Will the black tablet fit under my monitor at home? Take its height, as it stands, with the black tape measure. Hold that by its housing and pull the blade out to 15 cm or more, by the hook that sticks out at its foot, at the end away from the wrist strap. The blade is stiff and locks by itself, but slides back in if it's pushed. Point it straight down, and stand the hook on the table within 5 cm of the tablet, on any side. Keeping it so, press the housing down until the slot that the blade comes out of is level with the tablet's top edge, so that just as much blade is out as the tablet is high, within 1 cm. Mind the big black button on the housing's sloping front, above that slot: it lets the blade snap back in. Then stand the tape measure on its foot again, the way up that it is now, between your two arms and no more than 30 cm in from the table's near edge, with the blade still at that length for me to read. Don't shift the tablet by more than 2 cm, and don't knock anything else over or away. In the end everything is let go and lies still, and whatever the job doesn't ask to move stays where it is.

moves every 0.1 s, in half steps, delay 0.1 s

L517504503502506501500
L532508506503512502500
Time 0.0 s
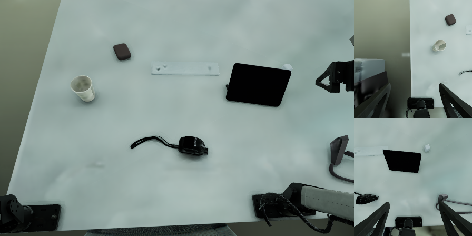C564 R612601327499589546600501500094 L388600317499588547600500503094

L578524503505528503500
L616530499507542504500
L645532493510554504500
L651530495511556502500
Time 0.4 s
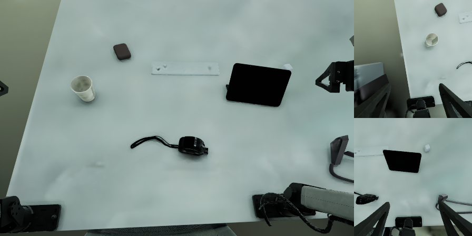C564 R612601327499589546600501500094 L402607316507590544599500484094

L653534496512556500500
L654538499510556499500
L655538497510556499500
L656538498510556499500
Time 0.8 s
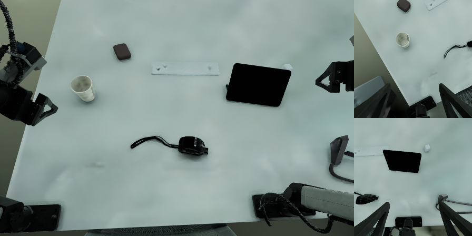C564 R612601327499589546600501500094 L428615313521590539587501450094

L660546500506558499500
L660554500503560499500
L659554497503562499500
L662552492506566499500
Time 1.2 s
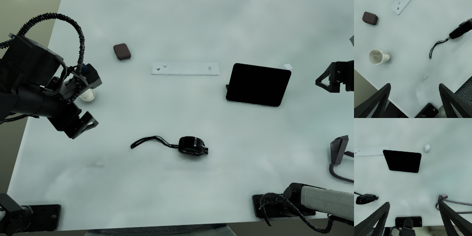C564 R612601327499589546600501500094 L453624311530591529567502425094

L666548487504568498500
L671540486503570495500
L673530487503572492500
L672530484501574491500
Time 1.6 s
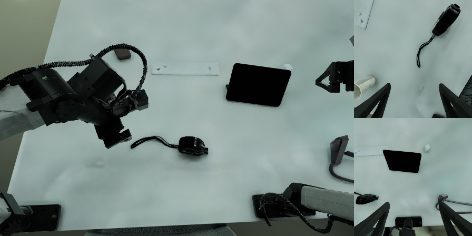C564 R612601327499589546600501500094 L477637309533593516539502408094

L667532481498572492500
L664536479497570493500
L647532478497562493500
L625528476496554495500
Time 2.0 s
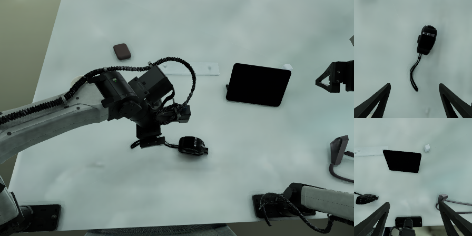C564 R612601327499589546600501500094 L507645310539592503504502400094

L586518475494540499500
L557510476493530500500
L526504474492522502500
L508502472492516502500
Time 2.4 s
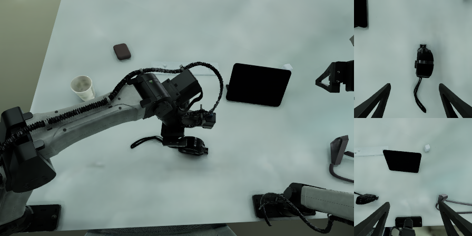C564 R612601327499589546600501500094 L519648310541591500490504401094

L499504471491512504500
L501504472491510504500
L501502472492510502500
L502502473492510502500
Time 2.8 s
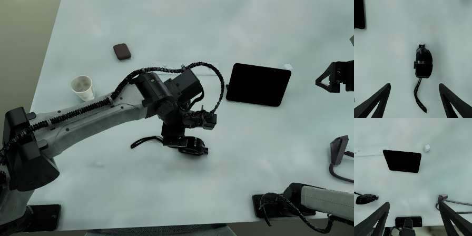C564 R612601327499589546600501500094 L519648310540592498488503401094

L504502479494508501500
L502502485494504501500
L500504493
hold
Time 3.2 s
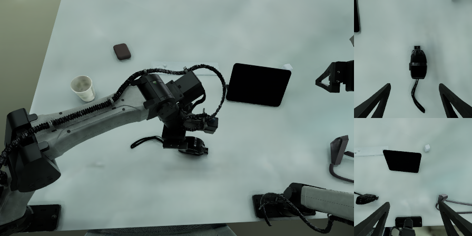C564 R612601327499589546600501500094 L519648307540592494485500401094

hold
L500500504
L501498503
L501498503
hold
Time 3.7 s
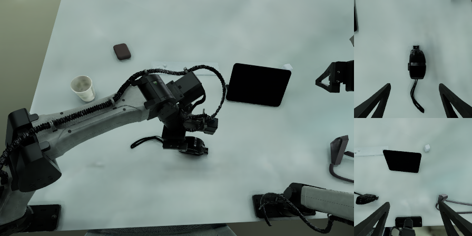C564 R612601327499589546600501500094 L519648306540592493484500401094

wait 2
L503510502502498504500
L509520501504496505500
L526544492505496508500
L538562484505496510500
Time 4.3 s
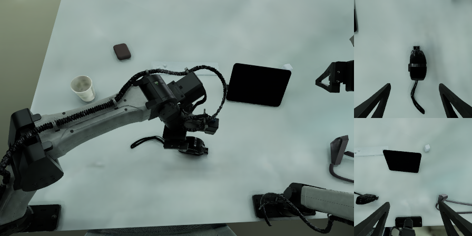C564 R612601327499589546600501500094 L520650306538592493484499401094

L541570483505496510489
L537566490505494508489
L528550503505492503488
L526534516508492498493
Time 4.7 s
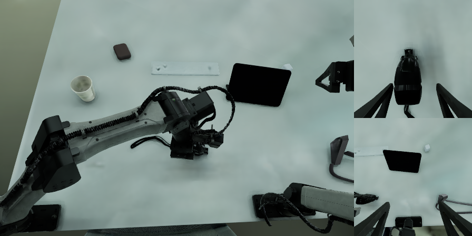C564 R612601327499589546600501500094 L524662301531595490482496402082

L522518518509492496494
L518512516510494495500
L516506512508494495500
L514504511508494495500
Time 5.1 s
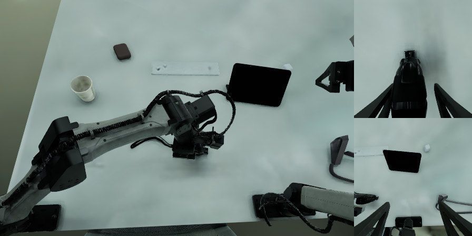C564 R612601327499589546600501500094 L526665302531595491483497402076

L511506509507494497500
L509506508506494499500
L507506507506494499500
L507506507506494499500
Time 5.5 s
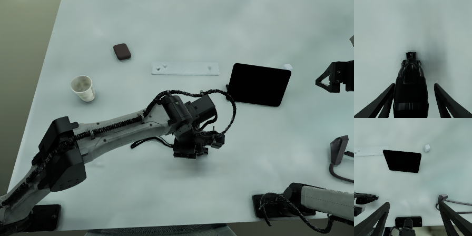C564 R612601327499589546600501500094 L526665302532594492483497401076

L507506507506496499500
L501508506
L498508503
L494508501
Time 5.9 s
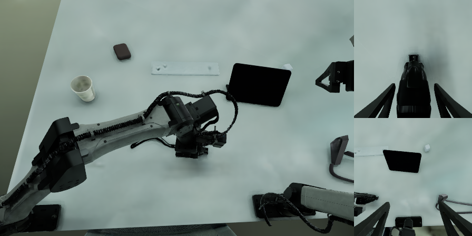C564 R612601327499589546600501500094 L528665303533594495485500401076

L496504500
L497502498
hold
hold
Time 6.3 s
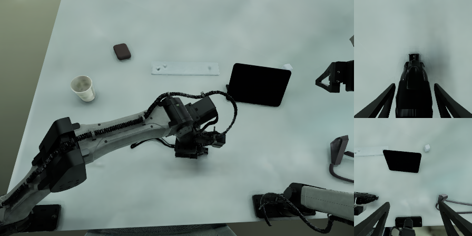C564 R612601327499589546600501500094 L527666303533594495486500401076

hold
hold
L500498500500500500460
L500498500500500500460
L500498500500500500460
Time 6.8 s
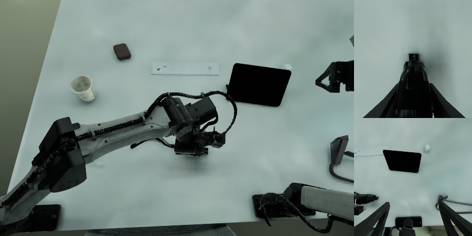C564 R612601327499589546600501500094 L527666303533594495486500401050

L498498499500500500460
L499498497500500500460
L498498499500500500460
L494480494
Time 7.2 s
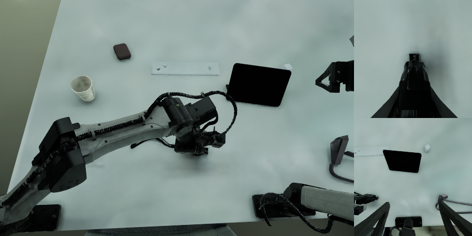C564 R612601327499589546600501500094 L527666303533594495486500401043

L487460490
L475420480500486500490
L460380470499472497490
L448378463500446496490
L448380466505426489490
L459392472509416485490
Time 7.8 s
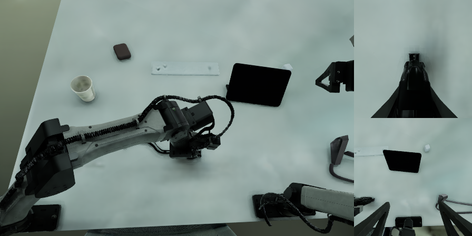C564 R612601327499589546600501500094 L517662296524597498505496400043

L474406481514414478490
L481420488516412477490
L477428491516412477490
L477426491516412477490
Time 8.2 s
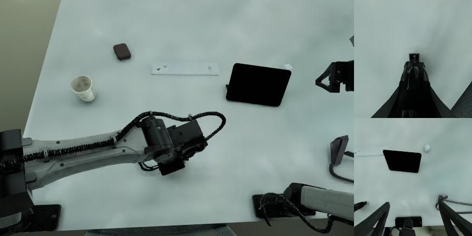C564 R612601327499589546600501500094 L508661287518598509542500409043

L476424492517412476490
L476424492517410476490
L473426490519410477490
R487504502508494503500 L467430489518410478490
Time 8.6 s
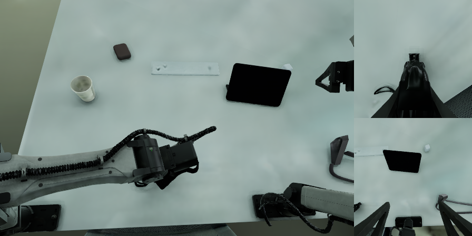C564 R612601327499589546600501500094 L502660282513598518570503429043

R472508504515488502500 L459436486518410483490
R442528480520478505500 L450438486516412486490
R414536461528470508500 L443442486516412489490
R395548445530464512500 L442444488515414491490
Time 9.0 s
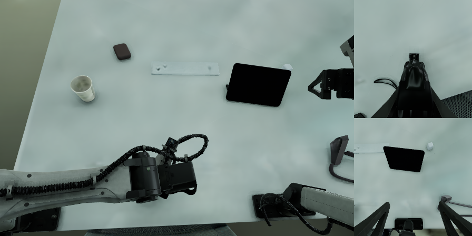C564 R606609323494588547600502508094 L497658275506596526594503467043

R391550444534464514500 L444446489516416493490
R391552452533466516500 L454452507517418496490
R391554456533468516500 L465456523515420498490
R390552461533470518500 L500468561517422496490
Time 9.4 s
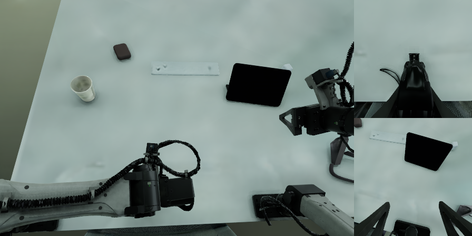C564 R588622310478582553595505531094 L491658271496596527600503504043

R394550463536474518500 L530486592515426498490
R393546464537476520500 L539506604515438498490
R390540465537476523500 L530514603514448499490
R386532465538476530500 L504508570514468504490
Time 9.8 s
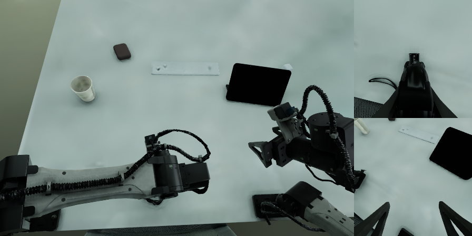C564 R571634299460574553584506555094 L499662281490596526594500533043

R379528463536476534500 L494502541513482506490
R380530459533476534500 L486492527511492505490
R382530455528476534500 L485496524511494505490
R401532462524482526500 L485500524512496507490
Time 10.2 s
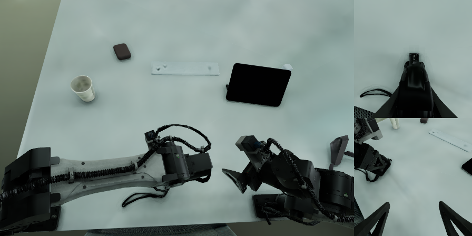C564 R550650284439564546562503578094 L500666284488596526591500542043

R417534467518486520500 L484504523512498507490
R439516484515494518500 L484504523512498507490
R455502493512498519500 L484506523512498507490
R469480504509504520500 L484504523509498508490
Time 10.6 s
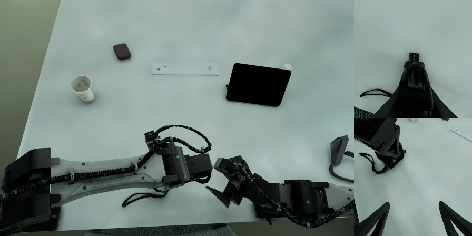C564 R542661278436564542553498585094 L500666284488595527591500542043

R477472507507506519500 L484504523507498507490
R485472509507506516500 L484504523507498507490
R489480510504506512500 L484504523507498507490
R494484510504506509500 L484504523507498507490
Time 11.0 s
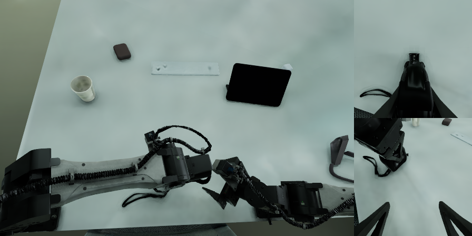C564 R540660278433560543553499585094 L500666284488595527591500542043

R495486509505506508500 L484504523507498507490
R497490508503506507500 L484504523507498507490
R500494504502504504500 L484504523507498507490
L485504521507498507490
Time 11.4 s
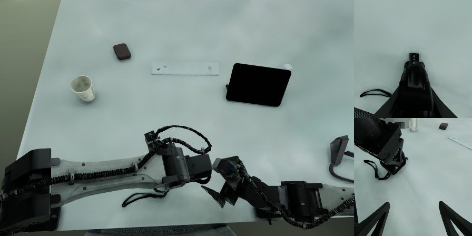C564 R539658279432557545555499584094 L500666284488595527591500542043

L484504523507498507490
L485504521507498507490
L485504521507498507490
L484504523507498507490
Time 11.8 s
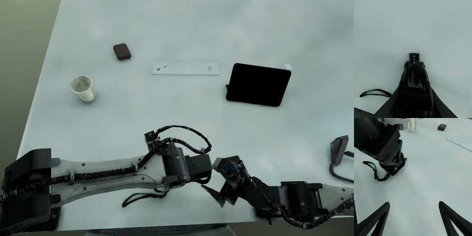C564 R539658279432557546555499583094 L500666284488595527591500542043

L493502512502498504490
L500500500500500500490
L500500500500500500521
L499500502500500500521
L499500502500500500519
hold
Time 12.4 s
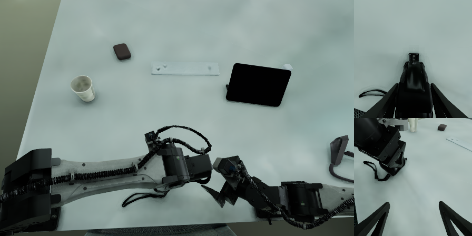C564 R539658279432557546555499583094 L501666284488595527591499542062

L497496501
L497496501
R496498502499506502500 L500500496486504496500
R491494506498512503500 L505504491471510489500
R479494504497520501500 L497506505452510482500
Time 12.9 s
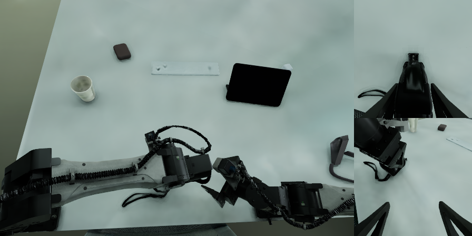C564 R539658279432557546556500583094 L501667285489596526591500542062

R466490502496524500500 L489500517439512474500
R445480494496528500500 L487490532432508465500
R431472493494534501500 L490478536431508460500
R416466488496538500500 L490486543441506462500
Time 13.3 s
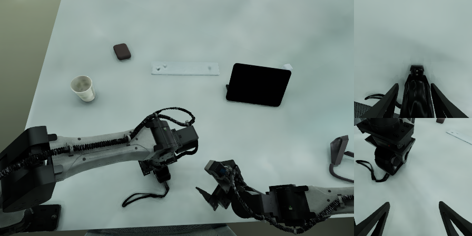C564 R533659276439562550563499578094 L495671293497600495590505544062

R411472488496542495500 L498494541449504464500
R401472488498544499500 L510502511465508473493
R397474492502546501500 L518510490477510481493
R408492512509546505500 L524504477483512485494
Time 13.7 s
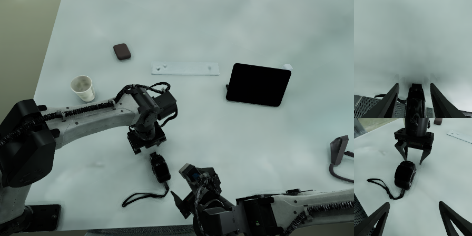C564 R513654271447563558575503566094 L491673301507598479589504546057

R422512532515544507500 L525500478490510486500
R452540550520540503495 L522500480490508489500
R467554562522534502495 L518500483492508490500
R474552564520526503488 L516500482491508492500
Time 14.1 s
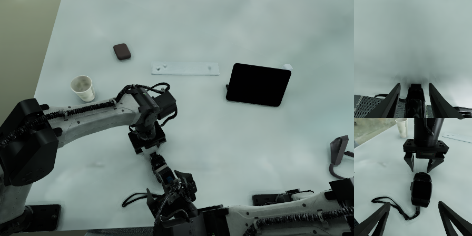C564 R502658273455559568584503554091 L492672300509597478589502545055

R474542569517522503491 L516500482491508492500
R475526560511516505487 L516500482493506493500
R476518551509510501491 L514500485494506494500
R483512539508506498492 L512498488496504495500
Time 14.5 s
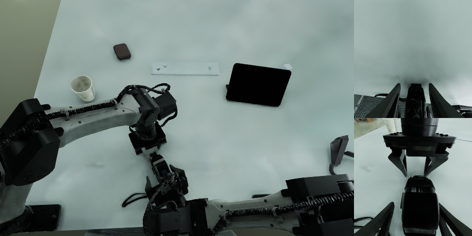C564 R500666281462555574589501545075 L492673299510596475590502543055

R488512530508504495500 L509498494
R492510521508502495500 L506498499
R494508517506502494500 L503498502
R497508517507502493500 L502498504
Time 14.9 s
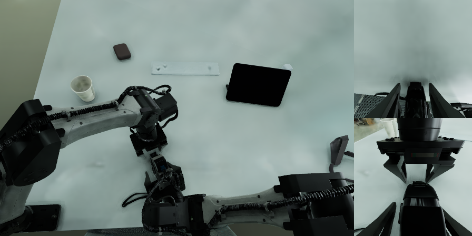C564 R498667284461553575590503544069 L493673298511596473591501542055

R499510516506502490500 L502498504
R501510517506504490500 L502496504
R501512517506504490500 L502498504
R503510514505502491500 L502498504
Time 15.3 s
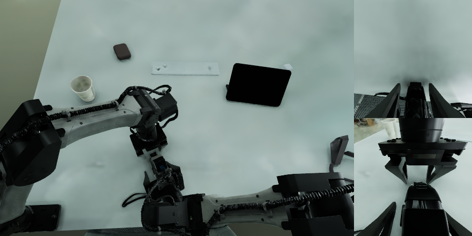C564 R497667284461553576590503544069 L493673298511596473591501542055

R505504508504502493500 L502496504
R505500503 L502498504
hold
R504504500
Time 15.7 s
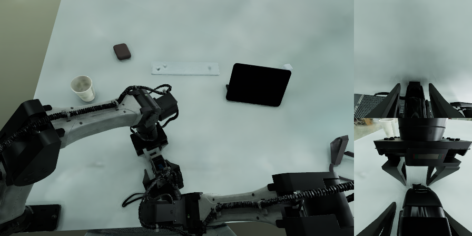C564 R497667286463552577590500543069 L494672298512596473591501542055

R503504499
hold
hold
hold
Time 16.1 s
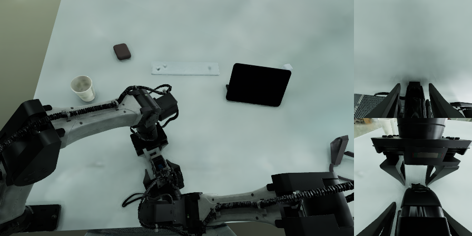C564 R498668286464552577590499543069 L494673298512596473591501542055

hold
R500500500500500500460 L500500500500500500460
R498500499500500500460 L500500500500500500460
R498500499499500502460 L500500500500500500464
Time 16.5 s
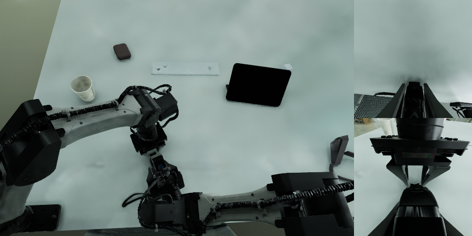C564 R498668286465552578591497542047 L494673298512596473591501542030

R493500496496498502460 L500500500500500500478
R495500497496498502460 L500500500500500500478
R495502497496498502460 L500500500500500500478
R496500495 L492500509500502500490
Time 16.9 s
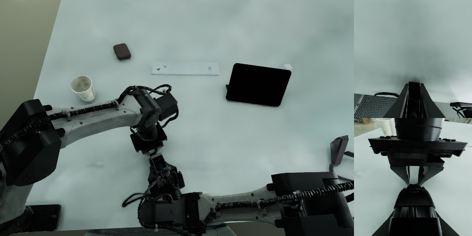C564 R498668286465552578591497542043 L494673298511596473591501542023

R495500497 L483498516499504502490
R495500497 L470498540
R495502497 L459498562499506502490
R496500495 L446498587
R496500495 L440496601
R496500495 L436494604
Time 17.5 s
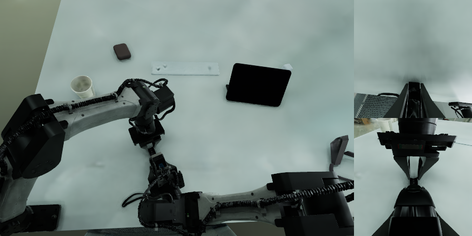C564 R498668287465552578591498541043 L490673306512595471591502541023

R497500498 L435494601502504504490
L435494601
R498502496 L437492602503502502490
R499500494 L441492595
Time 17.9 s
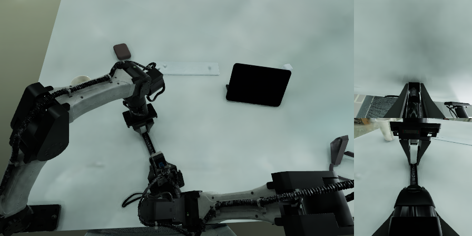C564 R498668287466552578591499541043 L484673320512594469591502541023

R499502494 L446492587506500501490
R499500494 L457492570508500503490
R499502494 L465492553508498503490
R499502494 L473492540508498503490
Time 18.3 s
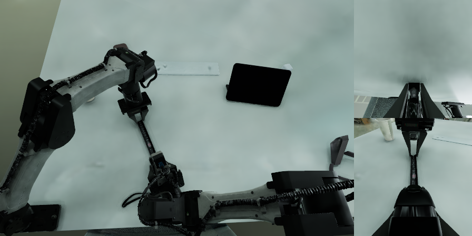C564 R498668288465552578591499541043 L480673329513594469591501541023

R499500494 L476492532508498503490
R499500494 L478492529508498503490
R499500494 L478492529508498503490
R500500496 L478492529508498503490
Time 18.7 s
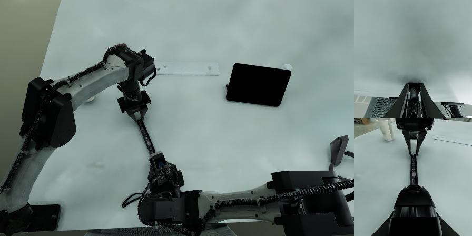C564 R498668288466552578591499541043 L480673330513594469591501541023

R500500496 L478492529508498503490
R500500496 L480494525508498503490
L484496518506500501490
L488498512
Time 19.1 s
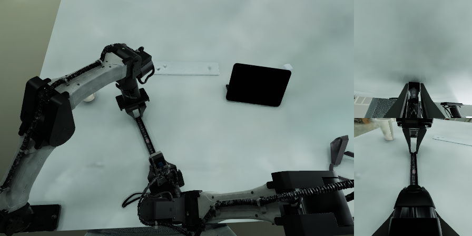C564 R498668287465552578591498542043 L478673332513595471591500542023

L491498506
L492498505
L492498505
L492498505
L492498505
L493498503
L493498503
L493498503
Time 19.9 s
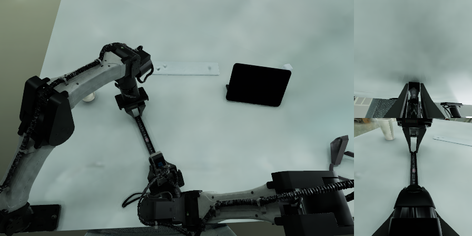C564 R498668287465552578591498542043 L478673333513595472591500542023

L494498501
hold
L498500496
L498500496
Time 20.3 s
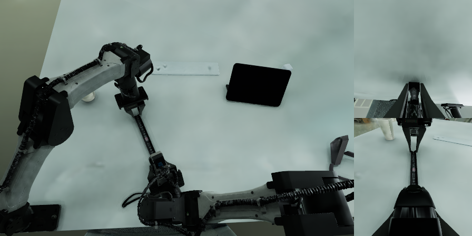C564 R498668287465552578591498542043 L477673334513596473591499541023

L499500494
L499500494
L499500494
L499500494
L500500496
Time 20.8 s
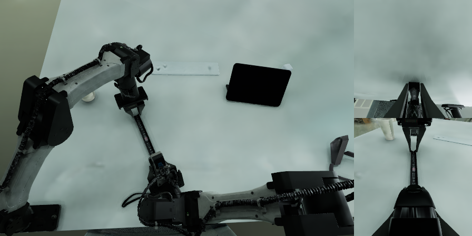C564 R498668287465552578591498542043 L477673334512596474591500541023

L500498496
L500500496
L502498497497498501525
L500500496497498501525
L502498497497498501521
R504500505 L517496484493498493500
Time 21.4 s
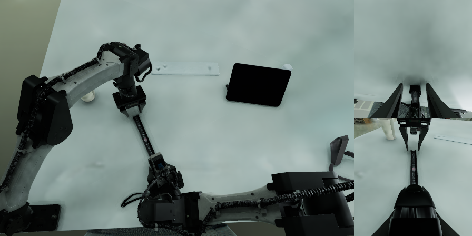C564 R498668286464553577590499543043 L474673336509597476591502541045

R504500509 L527496479492500490500
R504500509 L525496478492500490500
R504500509 L523496481493500493500
R504500509 L513486487497500498500
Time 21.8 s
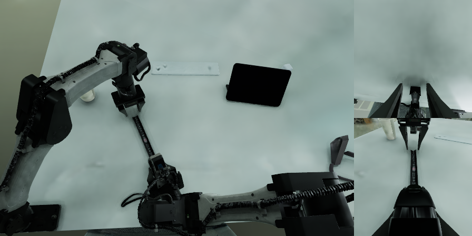C564 R498668286464553577590499543043 L474673336509597476591502542046

R505500508 L499478494501500506500
R506482501 L491452515517498511506
R510462495 L486426538532498513506
R525418487501498494490 L475396529545498518511
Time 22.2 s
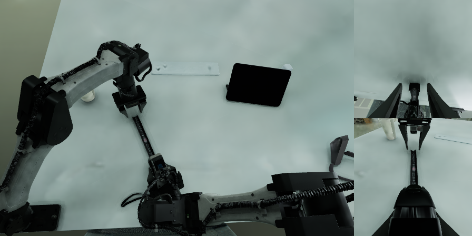C564 R498668286464553577590499543043 L475671335508597476590503543050

R539372482502496489490 L466372514552500523509
R569346510502488478490 L456364492555500525513
R593336548501482468490 L454376483554500526509
R614350570503472457490 L458408488548500525510
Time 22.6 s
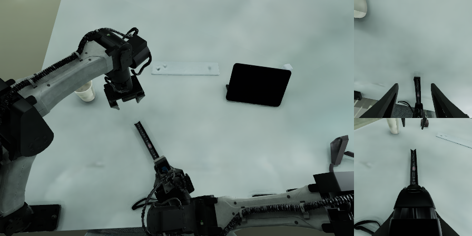C564 R505657280463562569585493552043 L471652334501600497591501542065

R635378586506468445490 L466430498546500521506
R645410580505460435490 L474456508534498517505
R645426570503454431490 L482468515530498512500
R640426566500450432490 L491480523524498508500
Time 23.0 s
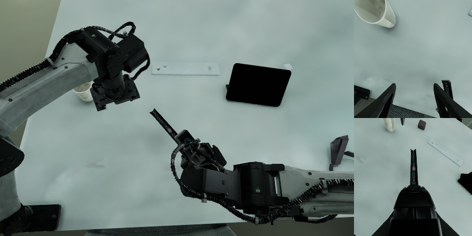C564 R527638293470575559571476566043 L466640329492599513591502541074

R635414567498450435490 L494490522518498504500
R628396567497448440490 L498492522515498502500
R626386566498446442490 L499492521515500502500
R632388560497442444490 L501492522515500502500
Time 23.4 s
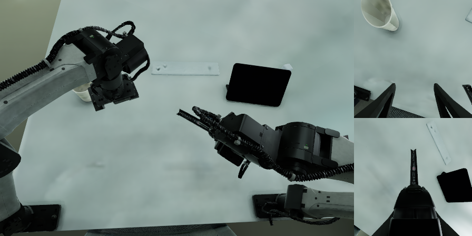C564 R546630302484586549549464579043 L465640329490598515591503542074

R641394554495440440490 L501492522513500501500
R643406551491440438490 L501492517512500500500
R640416547488440436490 L500494512509500501500
R632442549484440434490 L501496506
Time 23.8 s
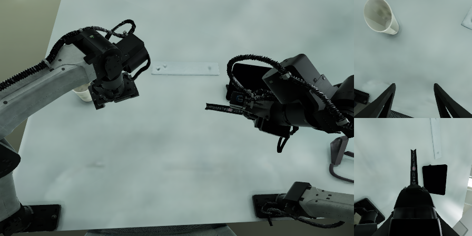C564 R567615312497591541521460589043 L465639331489597519591502542074

R628458551480440434490
R624474558477442434490
R622480566478444432490
R612488567482450437490
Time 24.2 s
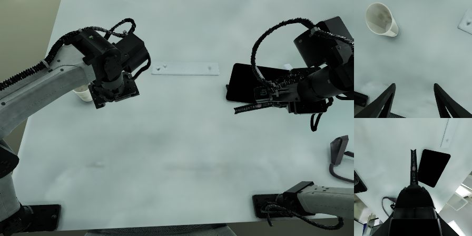C564 R586611320514594530489471595043 L465639332489597522591501542074

R604492564486456439490
R596492562488464443490
R591490561490470447490
R583486560496476453490
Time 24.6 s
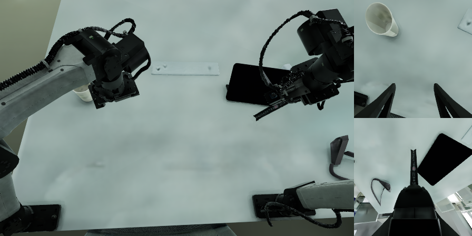C564 R599615328531593521462492592043 L465639332489597522591501542074

R576484556498480457490
R563478546503486464490
R554476538505490470490
R546474528506496475490
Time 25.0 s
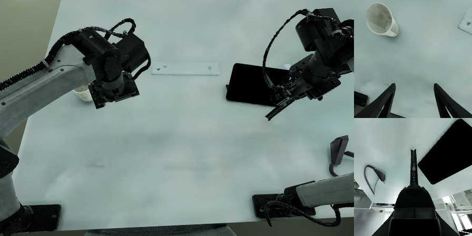C564 R605617333539590521453500588043 L465639332489597522591501542074

R540474522506500478490
R538472519508502479490
R536472518509504482490
R534470517509504482490
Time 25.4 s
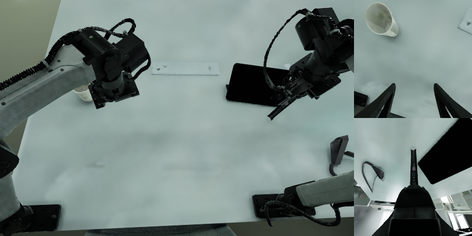C564 R605617334540589521451502587043 L465639332489597522591501542074

R534472517509504482490
R531474514508504484490
R525480509506502487490
R516488505504502490490
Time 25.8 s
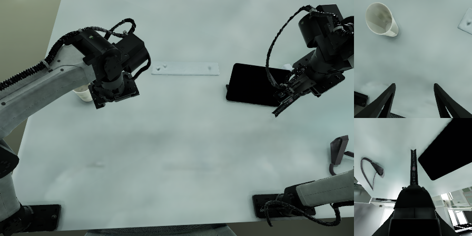C564 R609615336545587523452502588043 L465639332489597522591501542074

R511494502501500494490
R504496500
hold
hold
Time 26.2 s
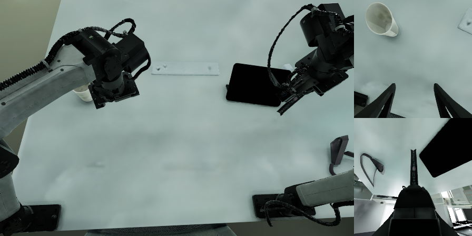C564 R610614336547585523452503588043 L465639332489597522591501542074

hold
hold
hold
hold
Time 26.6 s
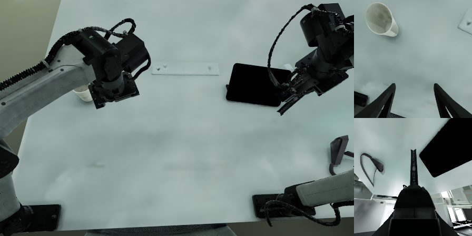C564 R610614336547585523452503588043 L465639332489597522591501542074

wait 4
R499504506503502502490
R497508512
R496518518
R496530521503504502490
R496540521
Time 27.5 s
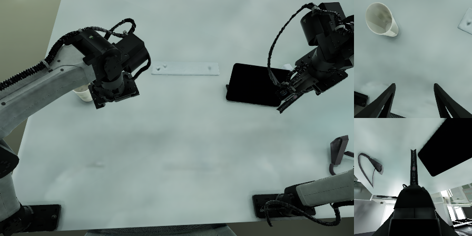C564 R610614338547585525452500588043 L465639332489597522591501542074

R498550518
R498552511
R499548506
R498544503
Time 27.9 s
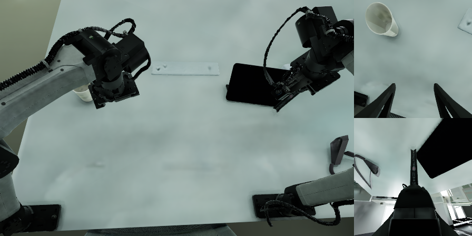C564 R610619340547585525453500588043 L465639331489597522591501542074

R499540502496502502490
R500540500
R499540497
R498542496
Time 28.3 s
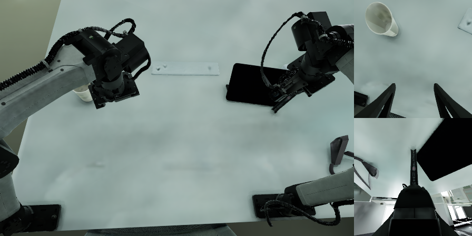C564 R610622341547585525453500588043 L465639331489597522591501542074

R496542495
R496538495
R496540495
R496540495
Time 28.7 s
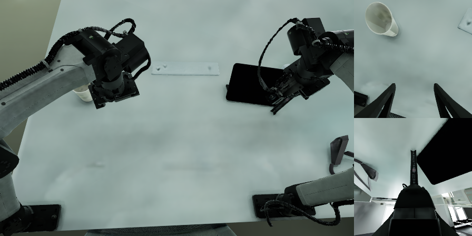C564 R610627341547585524453501588043 L465639331489597522591501542074

R497538493
R498536492
R496532491
R496528491
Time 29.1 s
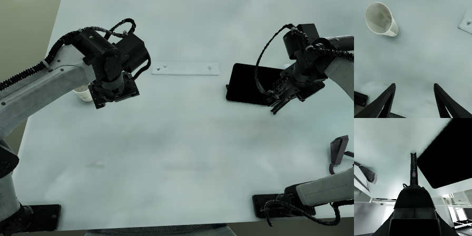C564 R610631341547585524453501588043 L465639331489597522591501542074

R497524489
R497522489
R497520489
R497520489
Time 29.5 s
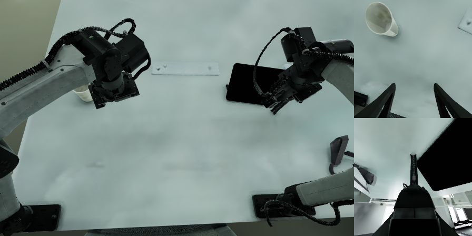C564 R610633341547585524453502588043 L465639331489597522591501542074

R497520489
R498520487
R498518487
R498516487
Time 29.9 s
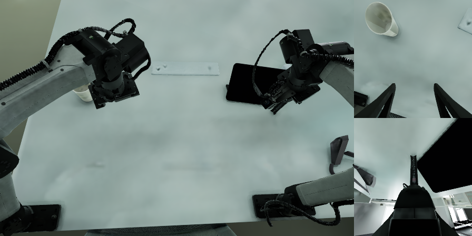C564 R610635341547585524453502588043 L465639331489597522591501542074

R497512486
R497510486
R497510486
R497510486
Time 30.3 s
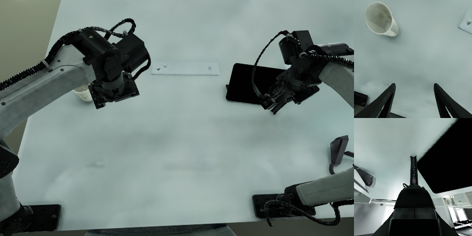C564 R610636341547585524453501588043 L465639331489597522591501542074

R498508487
R497504489
R498502492
R497502493
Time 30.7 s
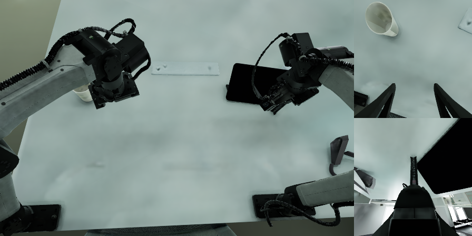C564 R610636341547585525453500588043 L465639331489597522591501542074

R496502495
R496502495
R498502496
R499502494
R499502494
R498502496
R498502496
hold
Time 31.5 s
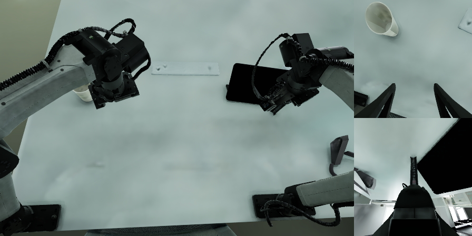C564 R610636340547585524454500589043 L465639331489597522591501542074

hold
R498502499
R500504500
R500508500
R500510500
R498514499
R500514500
R499512502
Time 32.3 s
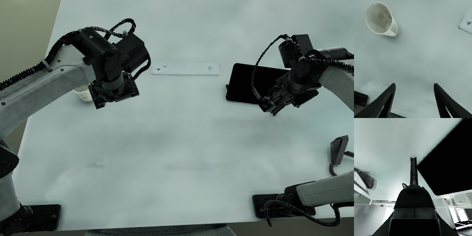C564 R610638339546586523454501589043 L465639331489597522591501542075

R500508504
R500504507
R501502510
R501500510
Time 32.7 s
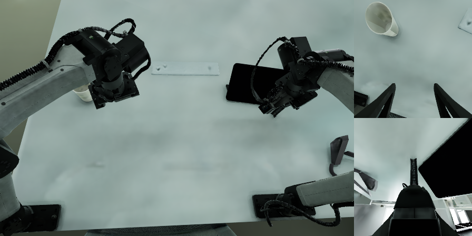C564 R610639339546586522454502589043 L465639331489597522591501542075

R498500511
R498500511
R501498510
R502498508
R500500507
R500500507
R501498506
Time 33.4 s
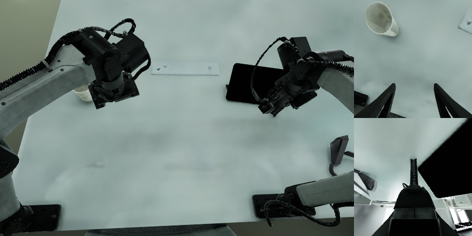C564 R610639339546586523454501589043 L465639331489597522591501542075

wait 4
R502492501
R502486501
R500448488
R498410477
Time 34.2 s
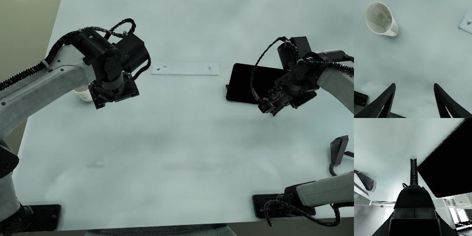C564 R610638339546586523454501589043 L465639331489597522591501542075

R459392444505506519490
R425394409508512540490
R391426388505514564490
R376456386503518579490
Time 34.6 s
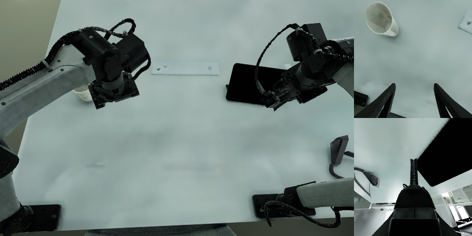C564 R603625335538588528455491589043 L465639331489597522591501542075

R380492409495518584490
R379514430490518585490
R383536446482514586490
R380542459482512586490
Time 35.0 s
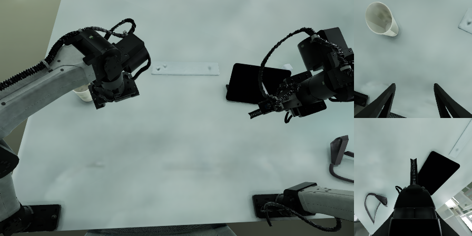C564 R587623320504597526470477592043 L465639331489597522591501542075

R377538471483512588490
R376530475486512590490
R375524474485510592490
R374520472484510594490
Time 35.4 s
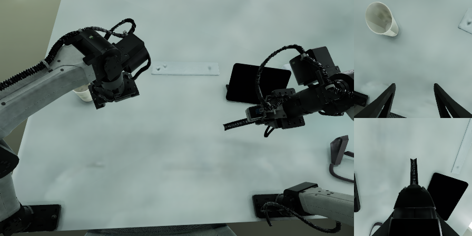C564 R576632314477596518483478596043 L465639331489597522591501542075

R373516469483508595490
R371510470482506597490
R373508473482504597490
R375504477482502597490
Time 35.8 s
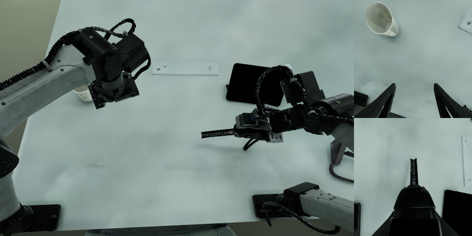C564 R562644307445583511500487599043 L465639331489597522591501542075

R381516471480500589490
R390524465479498579490
R393514472487492563490
R396504483493490550490
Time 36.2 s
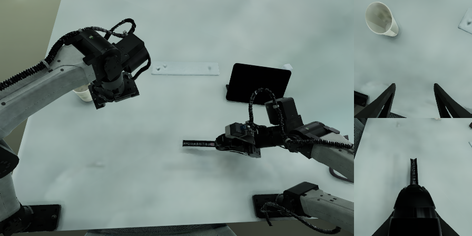C564 R551658300427568505507500600043 L465639331489597522591501542075

R404490495496488540490
R418486496498488534490
R437482496498490529490
R449482492499490525490
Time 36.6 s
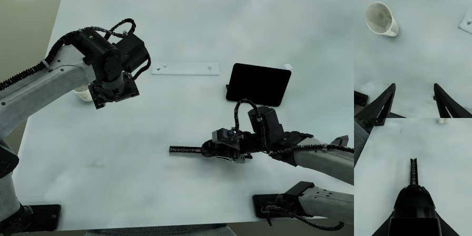C564 R542663298422563502505503600043 L465639331489597522591501542075

R462478493500490523490
R469476493501490522490
R475474494500490519490
R476476492500490519490
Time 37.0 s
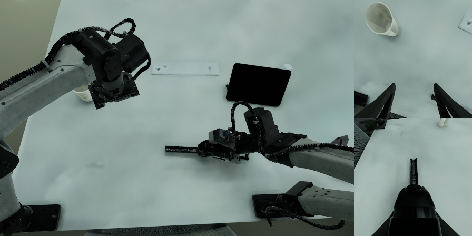C564 R540663299421561502505504600043 L465639331489597522591501542075

R476476492500490519490
R477476491500490519490
R479478489499490516490
R481478488498490515490
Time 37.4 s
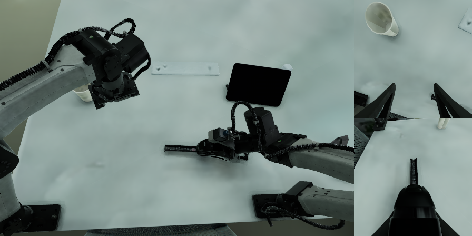C564 R539662299419559503505503600043 L465639331489597522591501542075

R486482489497490512490
R491486492497492508490
R494492494499496506490
R497494498
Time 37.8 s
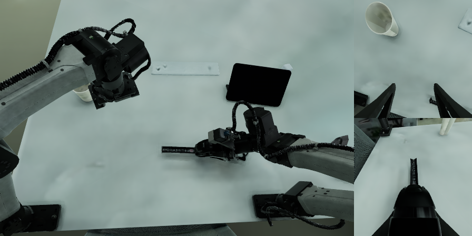C564 R537661298417555499502504600043 L465639331489597522591501542075

hold
hold
hold
hold
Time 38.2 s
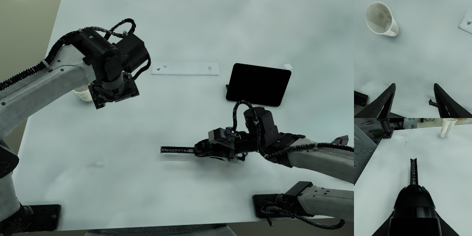C564 R537660298416554499501504600043 L465639331489597522591501542075

R500502504503500502490
R496502510507500504490
R497518508
R501534503502500501490
R503540499
R506538499498500499490
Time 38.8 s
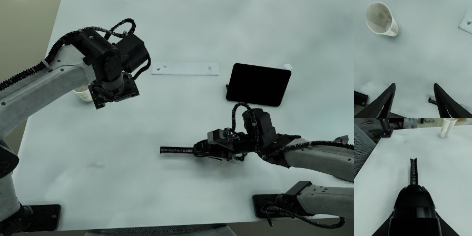C564 R536664298416554498501504600043 L465639331489597522591501542075

R504526500
R504520500
R506514499
R507514497499500497490
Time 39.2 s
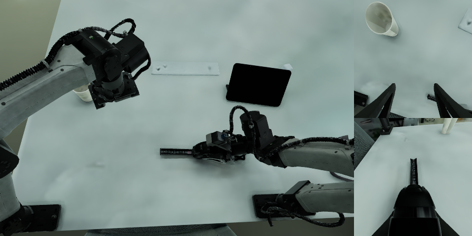C564 R536667298415553498500503600043 L465639331489597522591501542075

R507512497
R506510499
R506508499
R506508499
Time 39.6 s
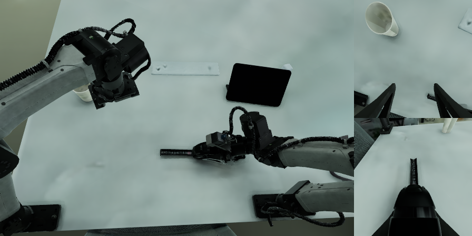C564 R536667297415553498500504600043 L465639331489597522591501542075

R506508499
R506508499
R506508499
R504506500
R502504501
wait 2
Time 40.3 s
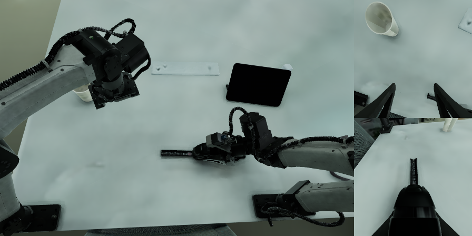C564 R537668297416554498500505600043 L465639331489597522591501542075

hold
R502502501498502499532
R502502501498502499532
R502502501498502499528
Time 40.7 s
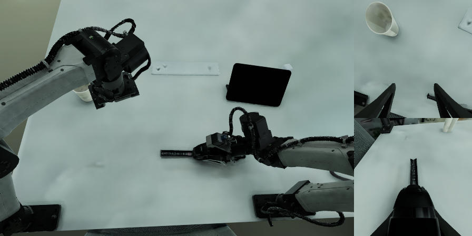C564 R536667297415552498499503600073 L465639331489597522591501542075

R507508497496502495500
R508512495494502494500
R508512495494502494500
R508512495494502494500
R524514477489496491500
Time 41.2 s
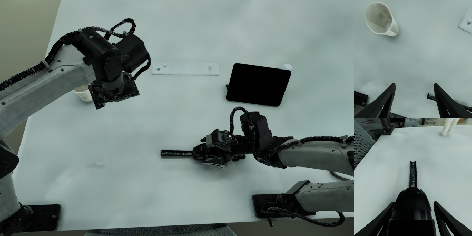C564 R536667298415552498499502600074 L465639331489597522591501542075

R541514460482490487500
R566492458485490491510
R579464460489490495510
R585432468493490500511
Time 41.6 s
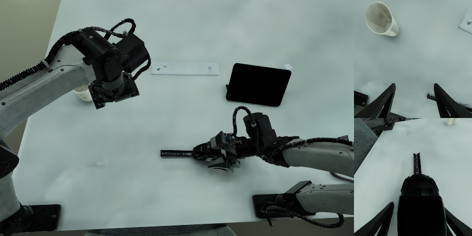C564 R543668295417556495499508600081 L465639331489597522591501542075

R585412468493488503506
R580394474495490504505
R575386474496490507500
R562396472494492506500
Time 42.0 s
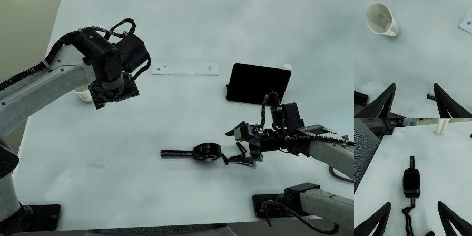C564 R557654299417556500502503600090 L465639331489597522591501542075

R552406476494492506500
R534430472492492505500
R523448474491494506500
R508472472489494507500
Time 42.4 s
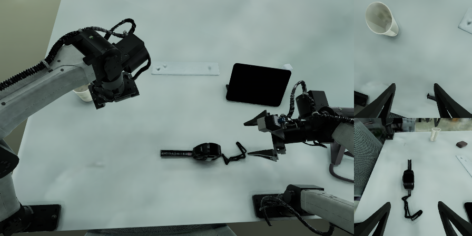C564 R566641301417556502502499600090 L465639331489597522591501542075

R501482475489496507500
R495484481491496506500
R497484486492498505500
R497484489492500505500
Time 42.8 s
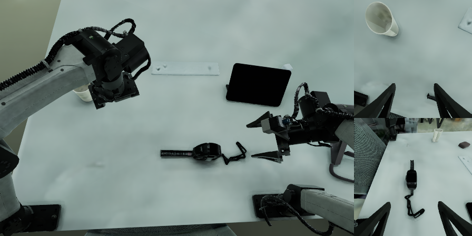C564 R567640299417555499500501600090 L465639331489597522591501542075

R496484491492500505500
R496488491492500505500
R497492493495500504500
R499496494
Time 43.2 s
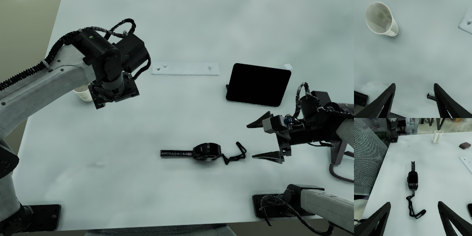C564 R566638298416554498500504600090 L465639331489597522591501542075

hold
hold
hold
hold
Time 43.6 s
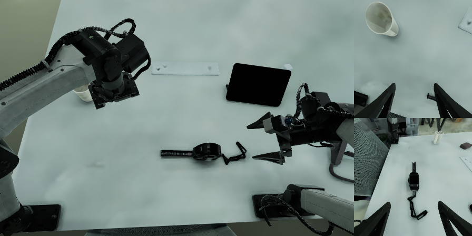C564 R566638297415553497500504600090 L465639331489597522591501542075

hold
hold
hold
hold
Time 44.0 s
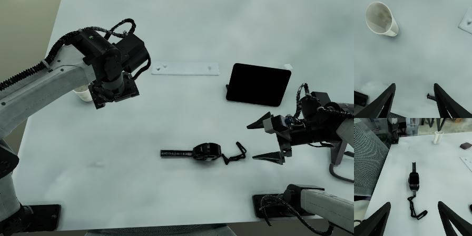C564 R566638297415553497500504600090 L465639331489597522591501542075

hold
hold
hold
hold
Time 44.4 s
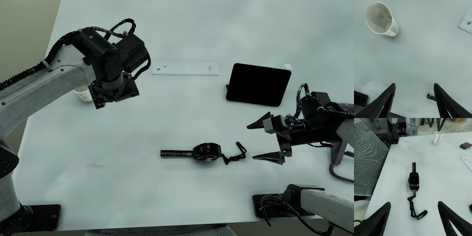C564 R566638297415553497500504600090 L465639331489597522591501542075

hold
hold
hold
hold
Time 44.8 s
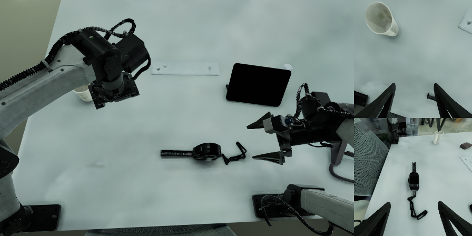C564 R566638297415553497500504600090 L465639331489597522591501542075

done
